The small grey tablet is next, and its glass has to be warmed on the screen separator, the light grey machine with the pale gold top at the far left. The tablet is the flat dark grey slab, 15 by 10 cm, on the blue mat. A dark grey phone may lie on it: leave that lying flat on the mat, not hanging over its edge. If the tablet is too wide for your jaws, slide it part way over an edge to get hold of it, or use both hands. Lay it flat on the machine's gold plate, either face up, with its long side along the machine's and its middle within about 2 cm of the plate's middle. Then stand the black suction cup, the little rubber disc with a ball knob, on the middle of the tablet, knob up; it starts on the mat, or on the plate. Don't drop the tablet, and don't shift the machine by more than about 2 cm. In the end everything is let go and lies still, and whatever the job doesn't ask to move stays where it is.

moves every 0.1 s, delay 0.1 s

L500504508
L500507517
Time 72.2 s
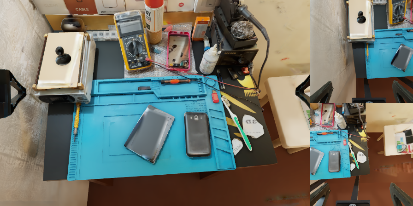C566 R574578296502589546600498499094 L437577294496588548600503502094

L499514532499500500500
L499519544498499500500
L498523557
L497523566500498501500
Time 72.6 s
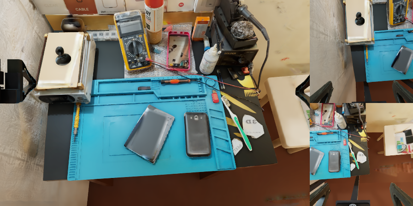C566 R574578296502589546600498499094 L437585305499591542600501500094

L496520572502498501500
L495518575503498501500
L495519575503498501460
L496520574502497501460
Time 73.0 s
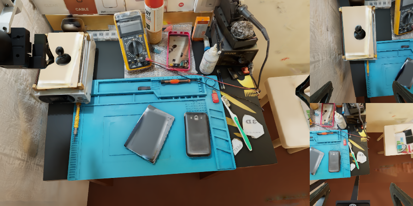C566 R574578296502589546600498499094 L437594324499592540600501500084

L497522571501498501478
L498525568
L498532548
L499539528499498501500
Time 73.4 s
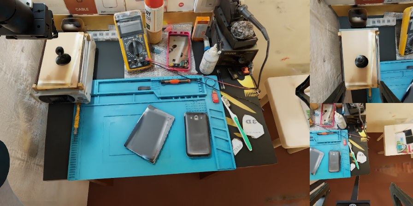C566 R574578296502589546600498499094 L436603348498591541600501501054

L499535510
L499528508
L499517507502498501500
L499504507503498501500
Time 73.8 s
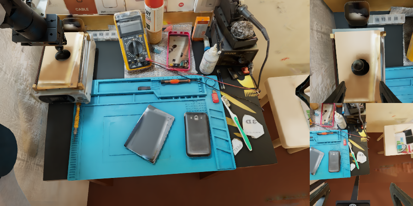C566 R574578296502589546600498499094 L436615351498593537600501501054

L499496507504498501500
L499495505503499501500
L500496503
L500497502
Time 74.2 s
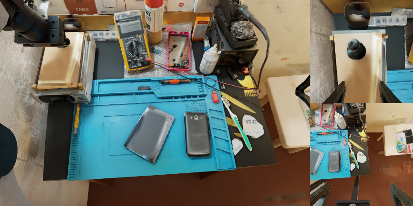C566 R574578296502589546600498499094 L436616352498592539600501501054

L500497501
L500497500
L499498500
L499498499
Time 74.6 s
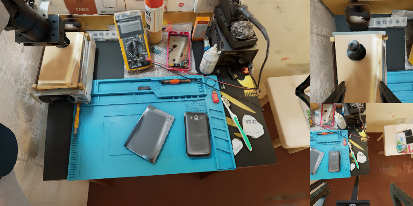C566 R574578296502589546600498499094 L436615353497592539600502502054

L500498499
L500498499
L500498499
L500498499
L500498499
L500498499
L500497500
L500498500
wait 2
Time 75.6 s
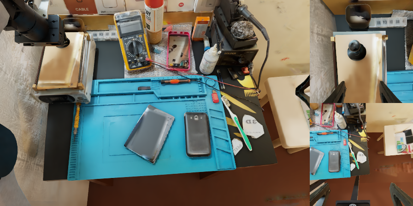C566 R574578296502589546600498499094 L436615353497592539600502502054

L497501512503500500500
L493504524506500500500
L490507536508500500500
L490515544509500500500
L490527538505500500500
L491533529
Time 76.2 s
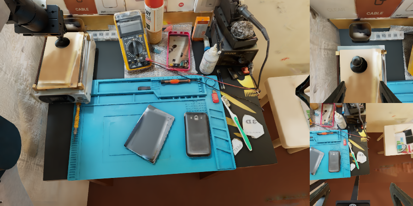C566 R574578296502589546600498499094 L435615362496587548600503502054

L492531522
L493528520
L493525515
L494525511
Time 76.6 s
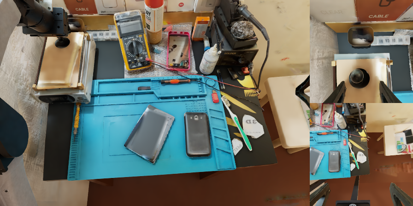C566 R574578296502589546600498499094 L434620366496587549600503502054

L494522508
L494522506
L495522504
L495522503
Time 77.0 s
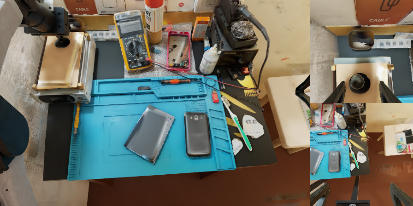C566 R574578296502589546600498499094 L434620368496586551600503502054

L495522502
L495522502
L495521501
L497516500
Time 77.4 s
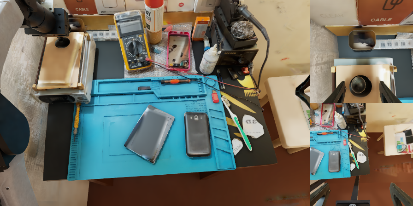C566 R574578296502589546600498499094 L433623368496587550600503503054

L499507500
hold
L501496501
L501497501
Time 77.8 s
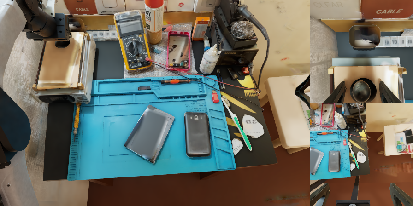C566 R574578296502589546600498499094 L432626368496588548600503503054

L501497501
L501497501
L501497501
L501497500
L500497501
L500497500
L500497500
L500497500
L500497500
L500497500
L500497500
L500498500
L500498500
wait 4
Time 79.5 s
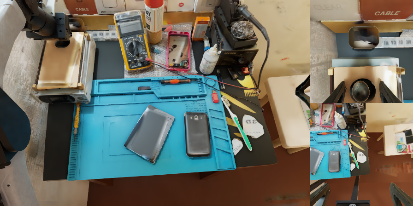C566 R574578296502589546600498499094 L432626368496588548600503503054

L500499500501500500460
L500499500501500500460
L500499500501500500477
L500499499501500500495
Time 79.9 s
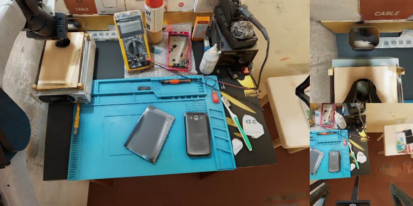C566 R574578296502589546600498499094 L432626368496587548600503503017

L500499499501500500495
L500499499501500500495
L500486499500500500505
L500474499
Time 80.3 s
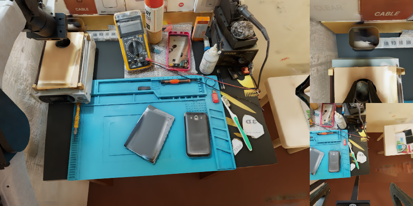C566 R574578296502589546600498499094 L432626368496587549600503503017

L507460489
L513457479
L527480454496500499500
L536491439496500499500
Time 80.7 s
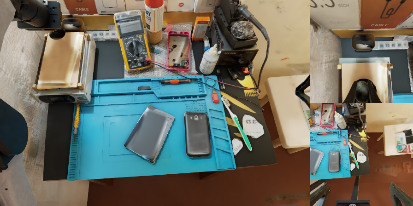C566 R574578296502589546600498499094 L433615366496586551600503503017

L545500432
L544497443503499501500
L539498449505497501500
L536500450505496501500
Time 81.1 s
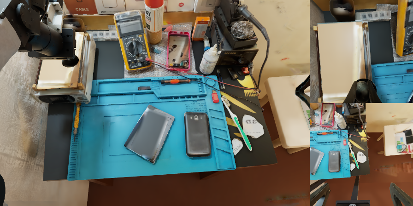C566 R574578296502589546600498499094 L448615341500589545600501499017

L535501449505495501500
L535502447504495502500
L531516453504494502500
L525529459503494502500
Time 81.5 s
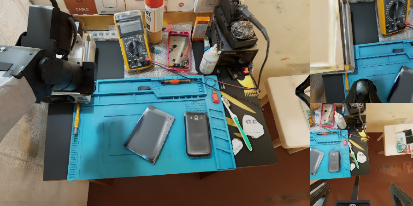C566 R574578296502589546600498499094 L461616321500588547600501497017

L514548475502493502500
L507557488502493501500
L503550501504494501500
L502540507505495501500
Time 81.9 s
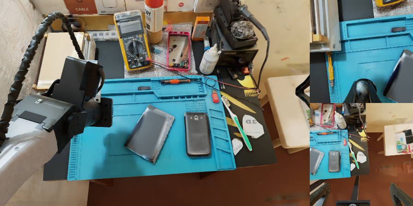C566 R574578296502589546600498499094 L467632308499589545600502498017

L503530511505496501500
L503526510505496501500
L501522508504497501500
L500520506502497502500
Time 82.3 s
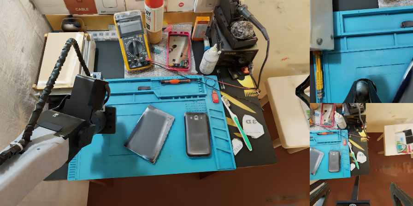C566 R574578296502589546600498499094 L468641309499588548600501500017

L499514506501497502500
L499510505501497502500
L498507502500498502500
L498508500499498503500
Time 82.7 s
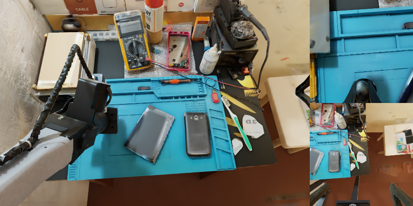C566 R574578296502589546600498499094 L468644310499587550600500501017

L497508499499498503500
L497508499499498503500
L498507498499498503500
L499505499
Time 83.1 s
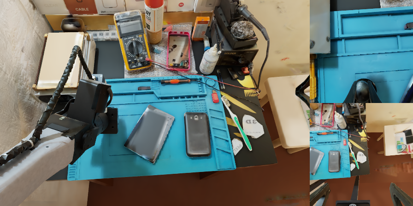C566 R574578296502589546600498499094 L468645310498587550600502502017

L499502500
hold
hold
hold
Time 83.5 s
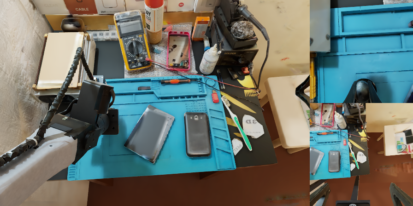C566 R574578296502589546600498499094 L468646310496587550600503503017

hold
L500503500
L500506500
L500508499
L500508499
L500504500
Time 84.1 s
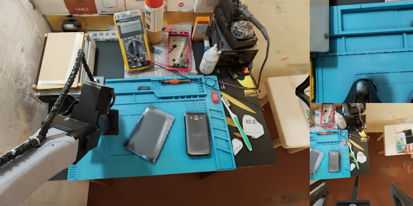C566 R574578296502589546600498499094 L467648310495587549600504503017

hold
L501501501500500499534
L501501501500500499534
L501501500500500499520
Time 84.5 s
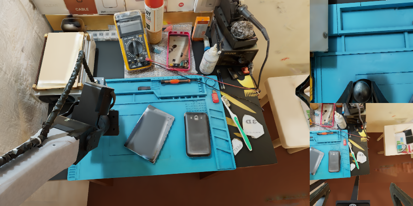C566 R574578296502589546600498499094 L467648310495587550600504503049

hold
hold
hold
L500488499
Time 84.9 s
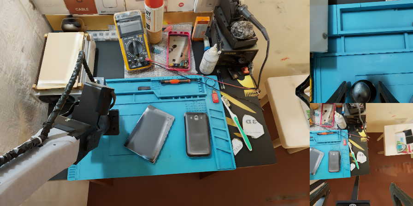C566 R574578296502589546600498499094 L468648310496587550600503503049

L500474499
L505452500500502500540
L511430504501504499540
L536444506501514499526
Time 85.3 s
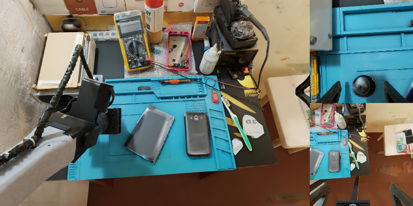C566 R574578296502589546600498499094 L468642310495587549600504503078

L558471501499523500505
L572507495495531500500
L574525497493533500500
L567527504496530497500
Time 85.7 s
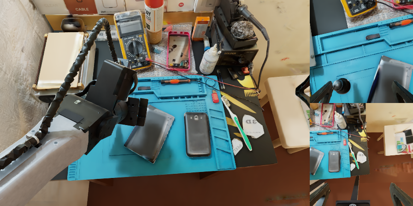C566 R574578296502589546600498499094 L485634312507587549598502482093

L565519510500527494500
L548512511503520493500
L533509511504514494500
L518502509504508495500
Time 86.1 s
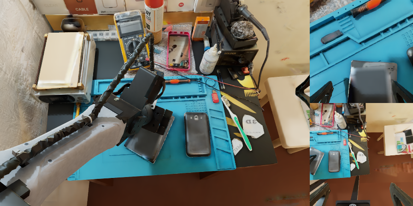C566 R574578296502589546600498499094 L500644312519589541592499460093

L512498507503505496500
L508496504502504497500
L506497502501504498500
L505498501501503499500
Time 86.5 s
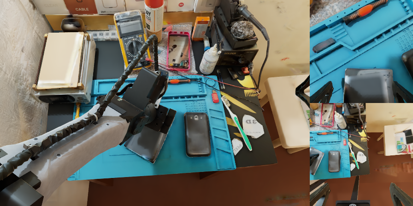C566 R574578296502589546600498499094 L503645314523587543590497457093

L504498501501503499500
L504498501
L502499501
L502499501
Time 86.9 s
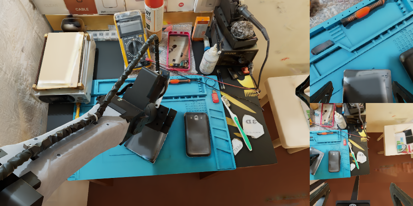C566 R574578296502589546600498499094 L503645314525587543589497455093

hold
hold
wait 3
L502505501
L503511500500499500500
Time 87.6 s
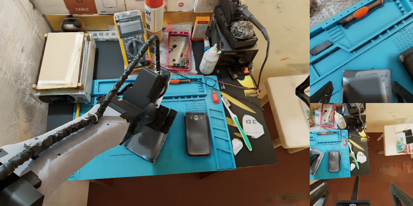C566 R574578296502589546600498499094 L504645314525587542589497454093

L503513500
L501513498
L500512497
L498513496
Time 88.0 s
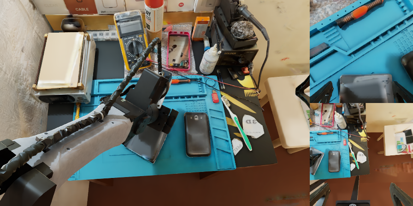C566 R574578296502589546600498499094 L505647315526587543589497454093

L498511495
L498509495
L498506495
L497505495
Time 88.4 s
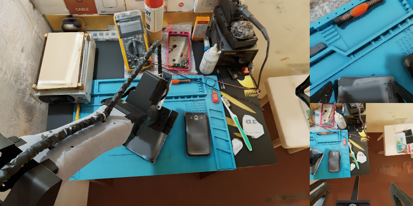C566 R574578296502589546600498499094 L505649315526586543589496454093

L497506495
L497506494
L497505495
L498503497
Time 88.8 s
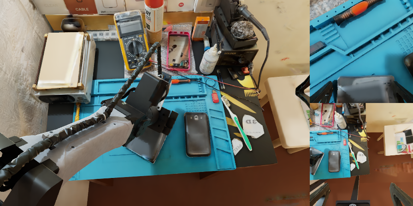C566 R574578296502589546600498499094 L505649314526586543589496454093

L497503497
L497503497
L500502495
L504501493499499502500
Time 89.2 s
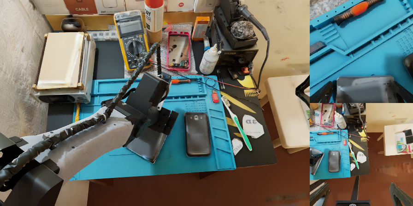C566 R574578296502589546600498499094 L505649314526586543589496455093

L506501492
L506501492
L503500496
L503500497
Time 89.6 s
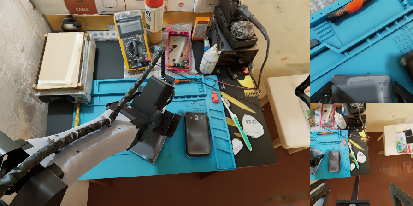C566 R574578296502589546600498499094 L507650313524587544590498456093

L502500498
L502500498
L502501498
L502502498
L501502499500500501500
L501503499500500502500
L500503499501500504500
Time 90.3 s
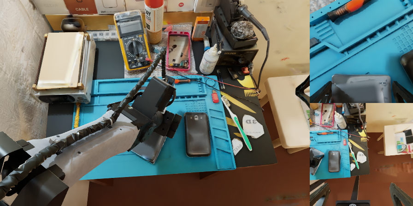C566 R574578296502589546600498499094 L507650312523587544590499456093

L499503500501500504500
L498503500501501503500
L499502500
L499502500
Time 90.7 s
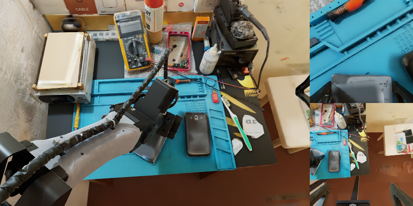C566 R574578296502589546600498499094 L507650312521587545590501456093

L499502500
L499502500
L499502500
L499502500
L499502500
hold
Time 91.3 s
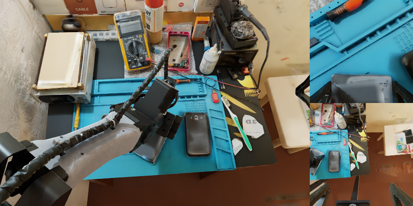C566 R574578296502589546600498499094 L507650312521587545590502456093

hold
hold
hold
L500501501500499500478
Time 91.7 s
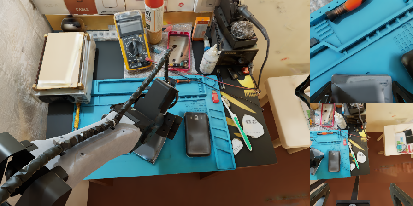C566 R574578296502589546600498499094 L507650312521587545589502455093

L500501500500499501478
L500501500499499500482
L500501500499500500482
L500501500499500500482
L500488500
L500475500
L489458508499497500490
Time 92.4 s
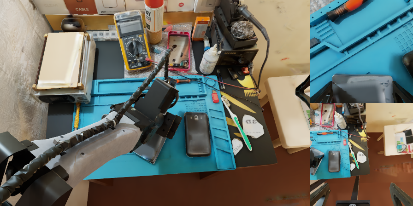C566 R574578296502589546600498499094 L506650312519588544589503455090

L478442518501495499490
L464431533504492497490
L452426544506489496490
L447430546506489496490
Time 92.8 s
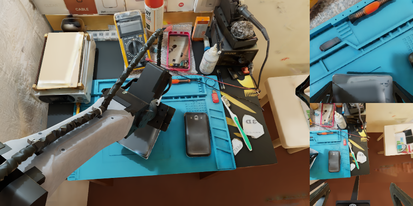C566 R574578296502589546600498499094 L499642317514590542592503461090

L446436543505490497490
L446444541505491498490
L445450542505490498490
L442464544504490498490
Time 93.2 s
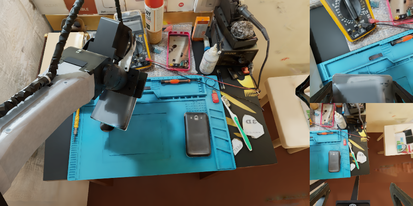C566 R574578296502589546600498499094 L480627332509588546597504474090

L440477544502489499490
L438481545502489499490
L439480546503489499490
L440475547505490498490
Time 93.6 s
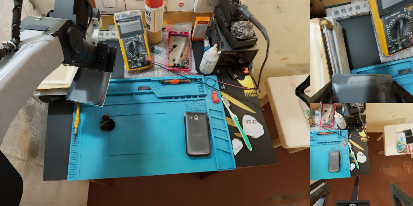C566 R574578296502589546600498499094 L460626346502589545599504488090

L441474546506490499490
L449475539506491499490
L457477533505492499490
L472484521504495499490
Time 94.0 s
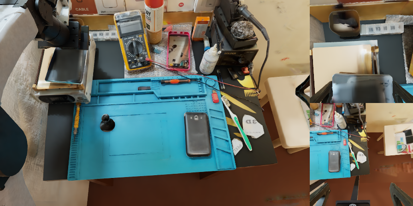C566 R574578296502589546600498499094 L441625360496589546600504501090

L482489514504497499490
L491493507504499499490
L495493506505499499490
L496489507507499499490
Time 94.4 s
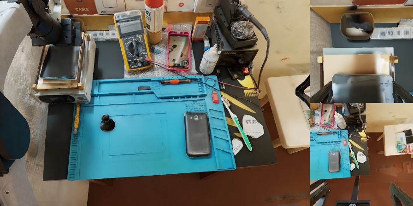C566 R574578296502589546600498499094 L436628363495590544600504504090

L495486507507499499490
L496484507507499500490
L495484507506499500490
L495484507506499500490
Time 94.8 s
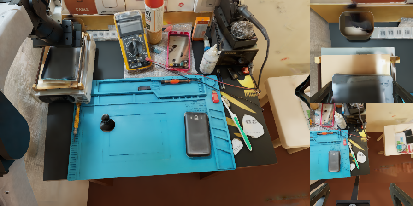C566 R574578296502589546600498499094 L437629363496590544600503504090

L495483507506499500490
L496484506506499500490
L496485505505499500490
L498486503504500500490
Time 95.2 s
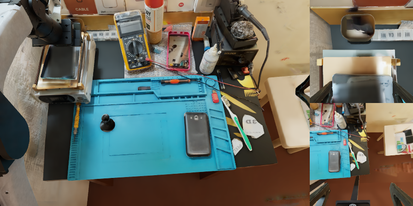C566 R574578296502589546600498499094 L436628364495589546600503504090

L499486502504500500490
L500486501503500499490
L500487501
L501490500
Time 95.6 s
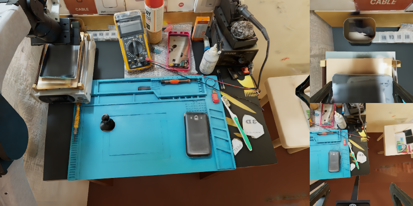C566 R574578296502589546600498499094 L435627365495588547600503505090

L500494500
L500497500
hold
hold
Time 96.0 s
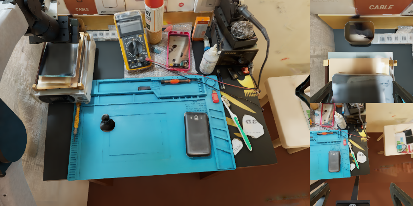C566 R574578296502589546600498499094 L435625365496587549600502504090

hold
L498504500
L496508499
L495511499
L495514499
L498515499
L500513500
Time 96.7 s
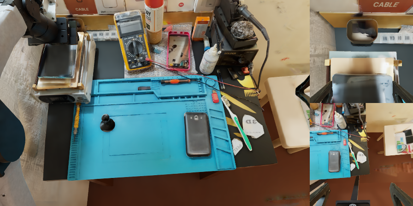C566 R574578296502589546600498499094 L434627364496587548600502506090

L501510500
L501508500
L501506500500501501514
L501506500500501501505
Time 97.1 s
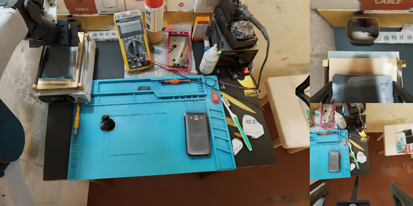C566 R574578296502589546600498499094 L434628365496587549600502506090

L501506499
L501507499
L501510497
L501511497
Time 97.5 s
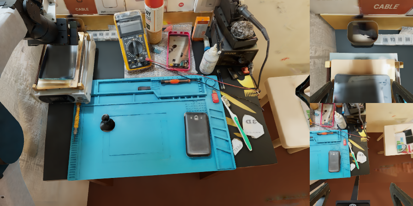C566 R574578296502589546600498499094 L434627365496586550600502505093

L501505499
L501497501
L501491502
L501486503
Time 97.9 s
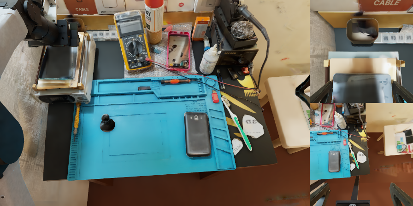C566 R574578296502589546600498499094 L434627365496586550600502505093

L502479499
L503475493496500500500
L516482471494500500500
L528491452492500500500
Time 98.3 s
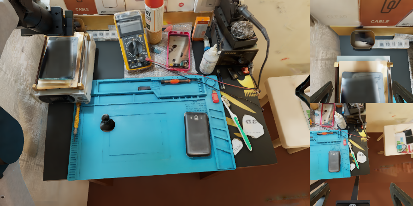C566 R574578296502589546600498499094 L434617366495585553600503505093

L539500432491500499460
L546497431494500500460
L544497434497499500478
L541499439498497501500
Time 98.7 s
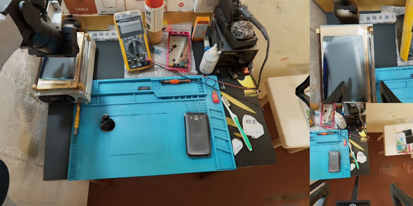C566 R574578296502589546600498499094 L446616344498590544600502500054

L539503440498496501500
L539504439497496501500
L534518443497495501500
L529530448497495501500
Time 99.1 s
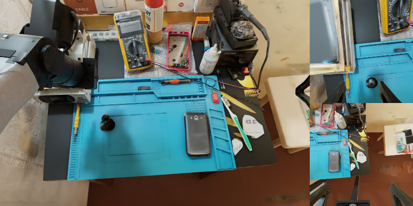C566 R574578296502589546600498499094 L461616322499591542600502497054

L517547465497494501500
L509555482499494501500
L502545499501494501500
L500533507503494501500
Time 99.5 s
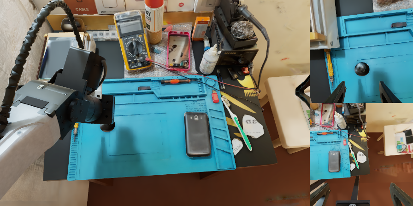C566 R574578296502589546600498499094 L467633307498593537600502498054

L501518512504496501500
L500512509502497501500
L500509504500497502500
L499508502499497502500
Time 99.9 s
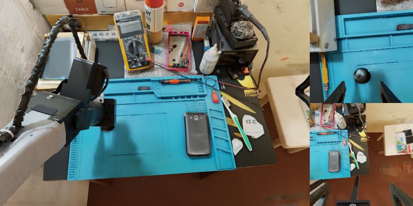C566 R574578296502589546600498499094 L468635310499591542600501500054

L498510499497497503500
L498510498497498503500
L498509498497498502500
L498504498
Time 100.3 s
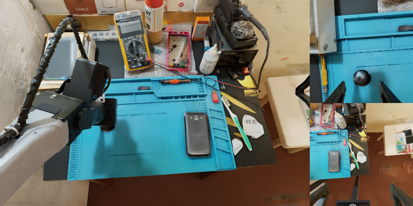C566 R574578296502589546600498499094 L468636310497591541600502501054

L499502499
hold
hold
hold
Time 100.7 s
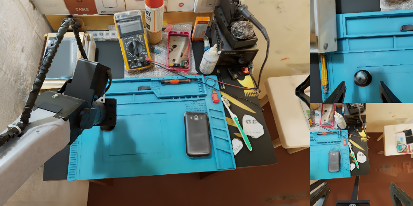C566 R574578296502589546600498499094 L468637310496591540600503503054

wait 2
L500509499
L499519500
L499524500
L500523502
L501514506
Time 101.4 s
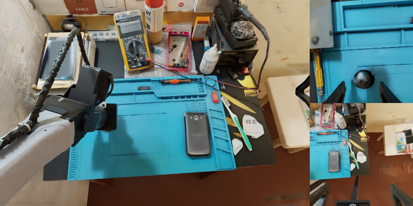C566 R574578296502589546600498499094 L467643308495593537600504503054

L502509508504501499500
L501504507504501499500
L501501505503501499500
L501499504
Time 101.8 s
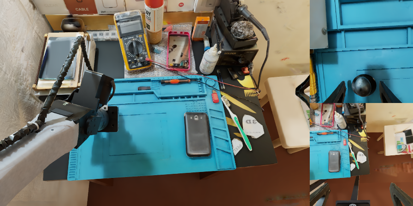C566 R574578296502589546600498499094 L467647309495592538600504503054

L500499504
L500499503
L500499503
L501500502
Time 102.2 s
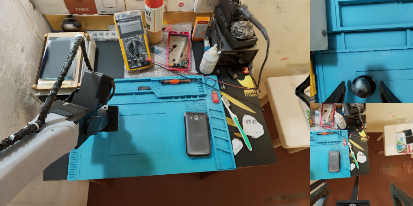C566 R574578296502589546600498499094 L467647310496592539600503503054

hold
hold
hold
hold
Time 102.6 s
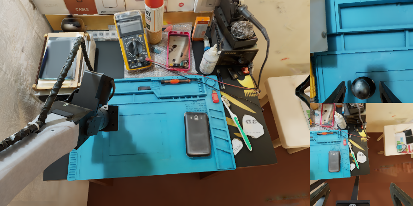C566 R574578296502589546600498499094 L467647310496592540600503502054

L501502500500500500485
L500504499500500500485
L500504499499500500465
L500503500499499500472
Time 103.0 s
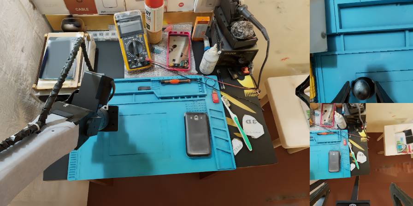C566 R574578296502589546600498499094 L467647310496591540600503502033

L501501501500500500485
L501501501500500500495
L500501501500499500495
L500501501500499500495
L500487501500499500505
L500473501
L498449503
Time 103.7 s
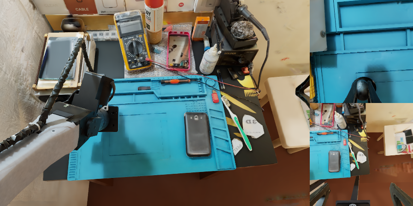C566 R574578296502589546600498499094 L467647310496592539600504502017

L497428506
L492414510
L486413509
L469441520496500500500
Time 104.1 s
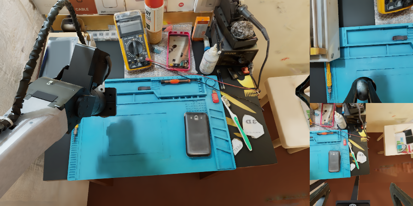C566 R574578296502589546600498499094 L468626316497590544600503502017

L457466530494501501500
L450494541492501501500
L452506546492503501500
L456503551495505500500
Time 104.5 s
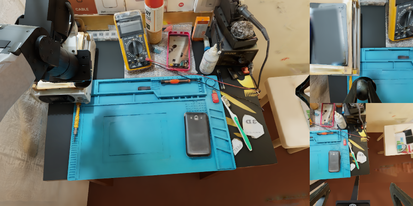C566 R574578296502589546600498499094 L454615330494591542600504507017

L458496554499505499500
L464494548500505499500
L469495539500504499500
L481502523499504499500
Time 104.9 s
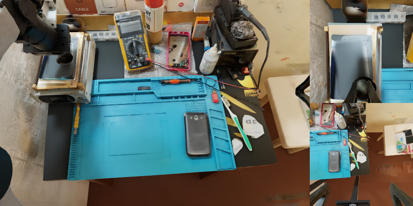C566 R574578296502589546600498499094 L439617349494591541600504506017

L488507512498504498500
L496511502498503498500
L498510500
L499504500
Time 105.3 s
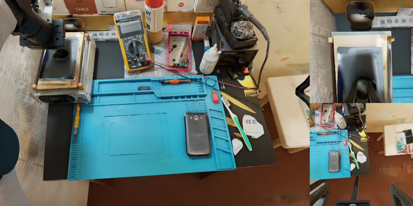C566 R574578296502589546600498499094 L435621354495592539600504503017

L499502500
L498497501
L498496501
L498497500
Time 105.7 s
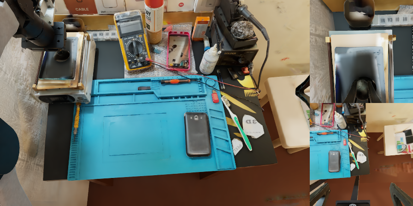C566 R574578296502589546600498499094 L435622354495592539600504502017

L498497500
L498497500
L499497499
L500497500
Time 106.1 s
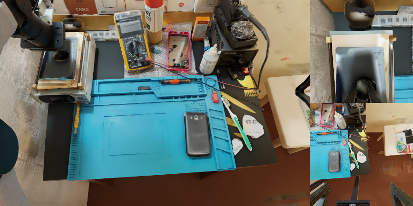C566 R574578296502589546600498499094 L435622354496592539600503502017

L501497500
L501496500
L500496500
L500496500
L500496500
L500496500
L500496500
L500496500
L500496500
L500497500
L500497500
L500497500
L500497500
L500497500
L500498500
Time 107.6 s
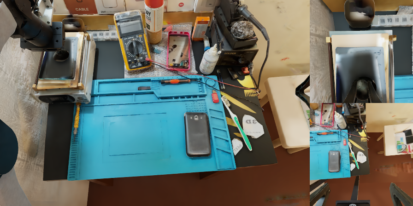C566 R574578296502589546600498499094 L435622354497592539600502502017

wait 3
L498502500
L495504500
L495505500
L496507500
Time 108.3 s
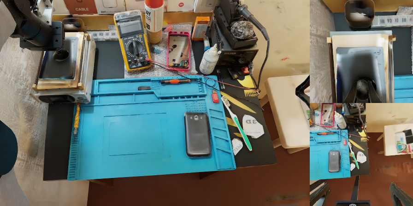C566 R574578296502589546600498499094 L434622354497592540600503502017

L498508501
L499510500
L499509500
L499508500
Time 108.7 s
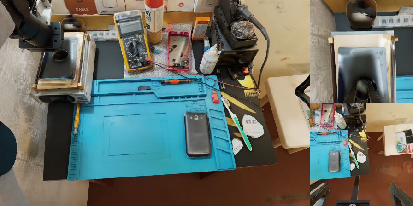C566 R574578296502589546600498499094 L434622354496592540600503502017

L499506501500500500536
L499506501500500500536
L499506500500500500522
L499506500
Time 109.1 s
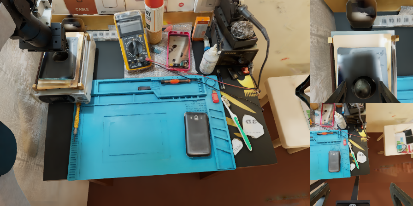C566 R574578296502589546600498499094 L434623354496592540600503502051

L499505499
L499503500
L499489497500500500540
L500476494500500500540
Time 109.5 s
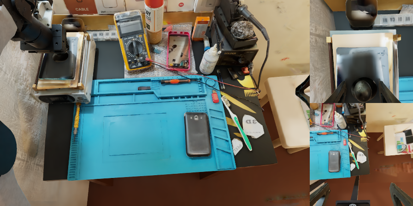C566 R574578296502589546600498499094 L434624354496592540600503502061

L500461481500500500523
L500449469
L500450460
L501460457
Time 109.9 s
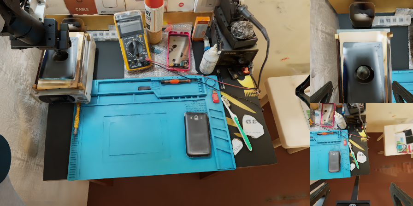C566 R574578296502589546600498499094 L433613350496591542600503502093

L502481464495500499500
L503497472493500498500
L503507483493500498500
L502510489494501499500
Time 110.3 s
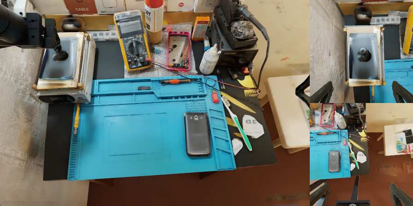C566 R574578296502589546600498499094 L433602341495590544600504503093

L502507493496501499500
L501504495497500499500
L501503495497500499500
L501503495497500499500
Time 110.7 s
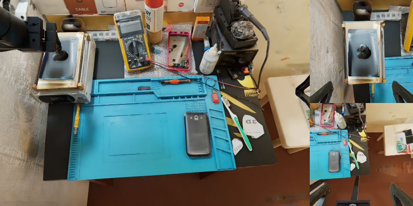C566 R574578296502589546600498499094 L433603339496591542600503502093

L501503496
L501502498
hold
hold
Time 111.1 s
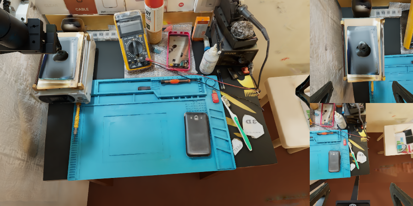C566 R574578296502589546600498499094 L434604338497592540600503502093

hold
hold
hold
hold
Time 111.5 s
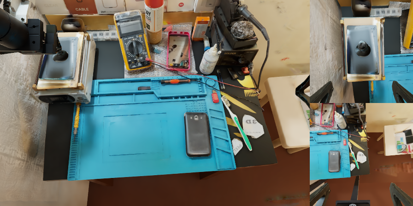C566 R574578296502589546600498499094 L434604338497592539600503502093

hold
hold
hold
hold
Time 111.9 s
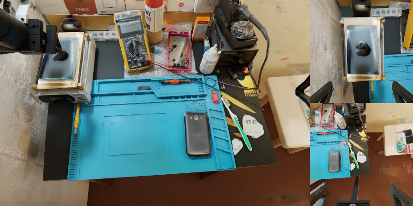C566 R574578296502589546600498499094 L434604338497592539600503502093

hold
hold
hold
hold
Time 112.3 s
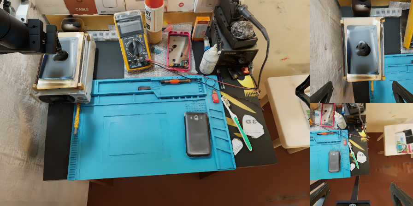C566 R574578296502589546600498499094 L434604338497592539600503502093

done
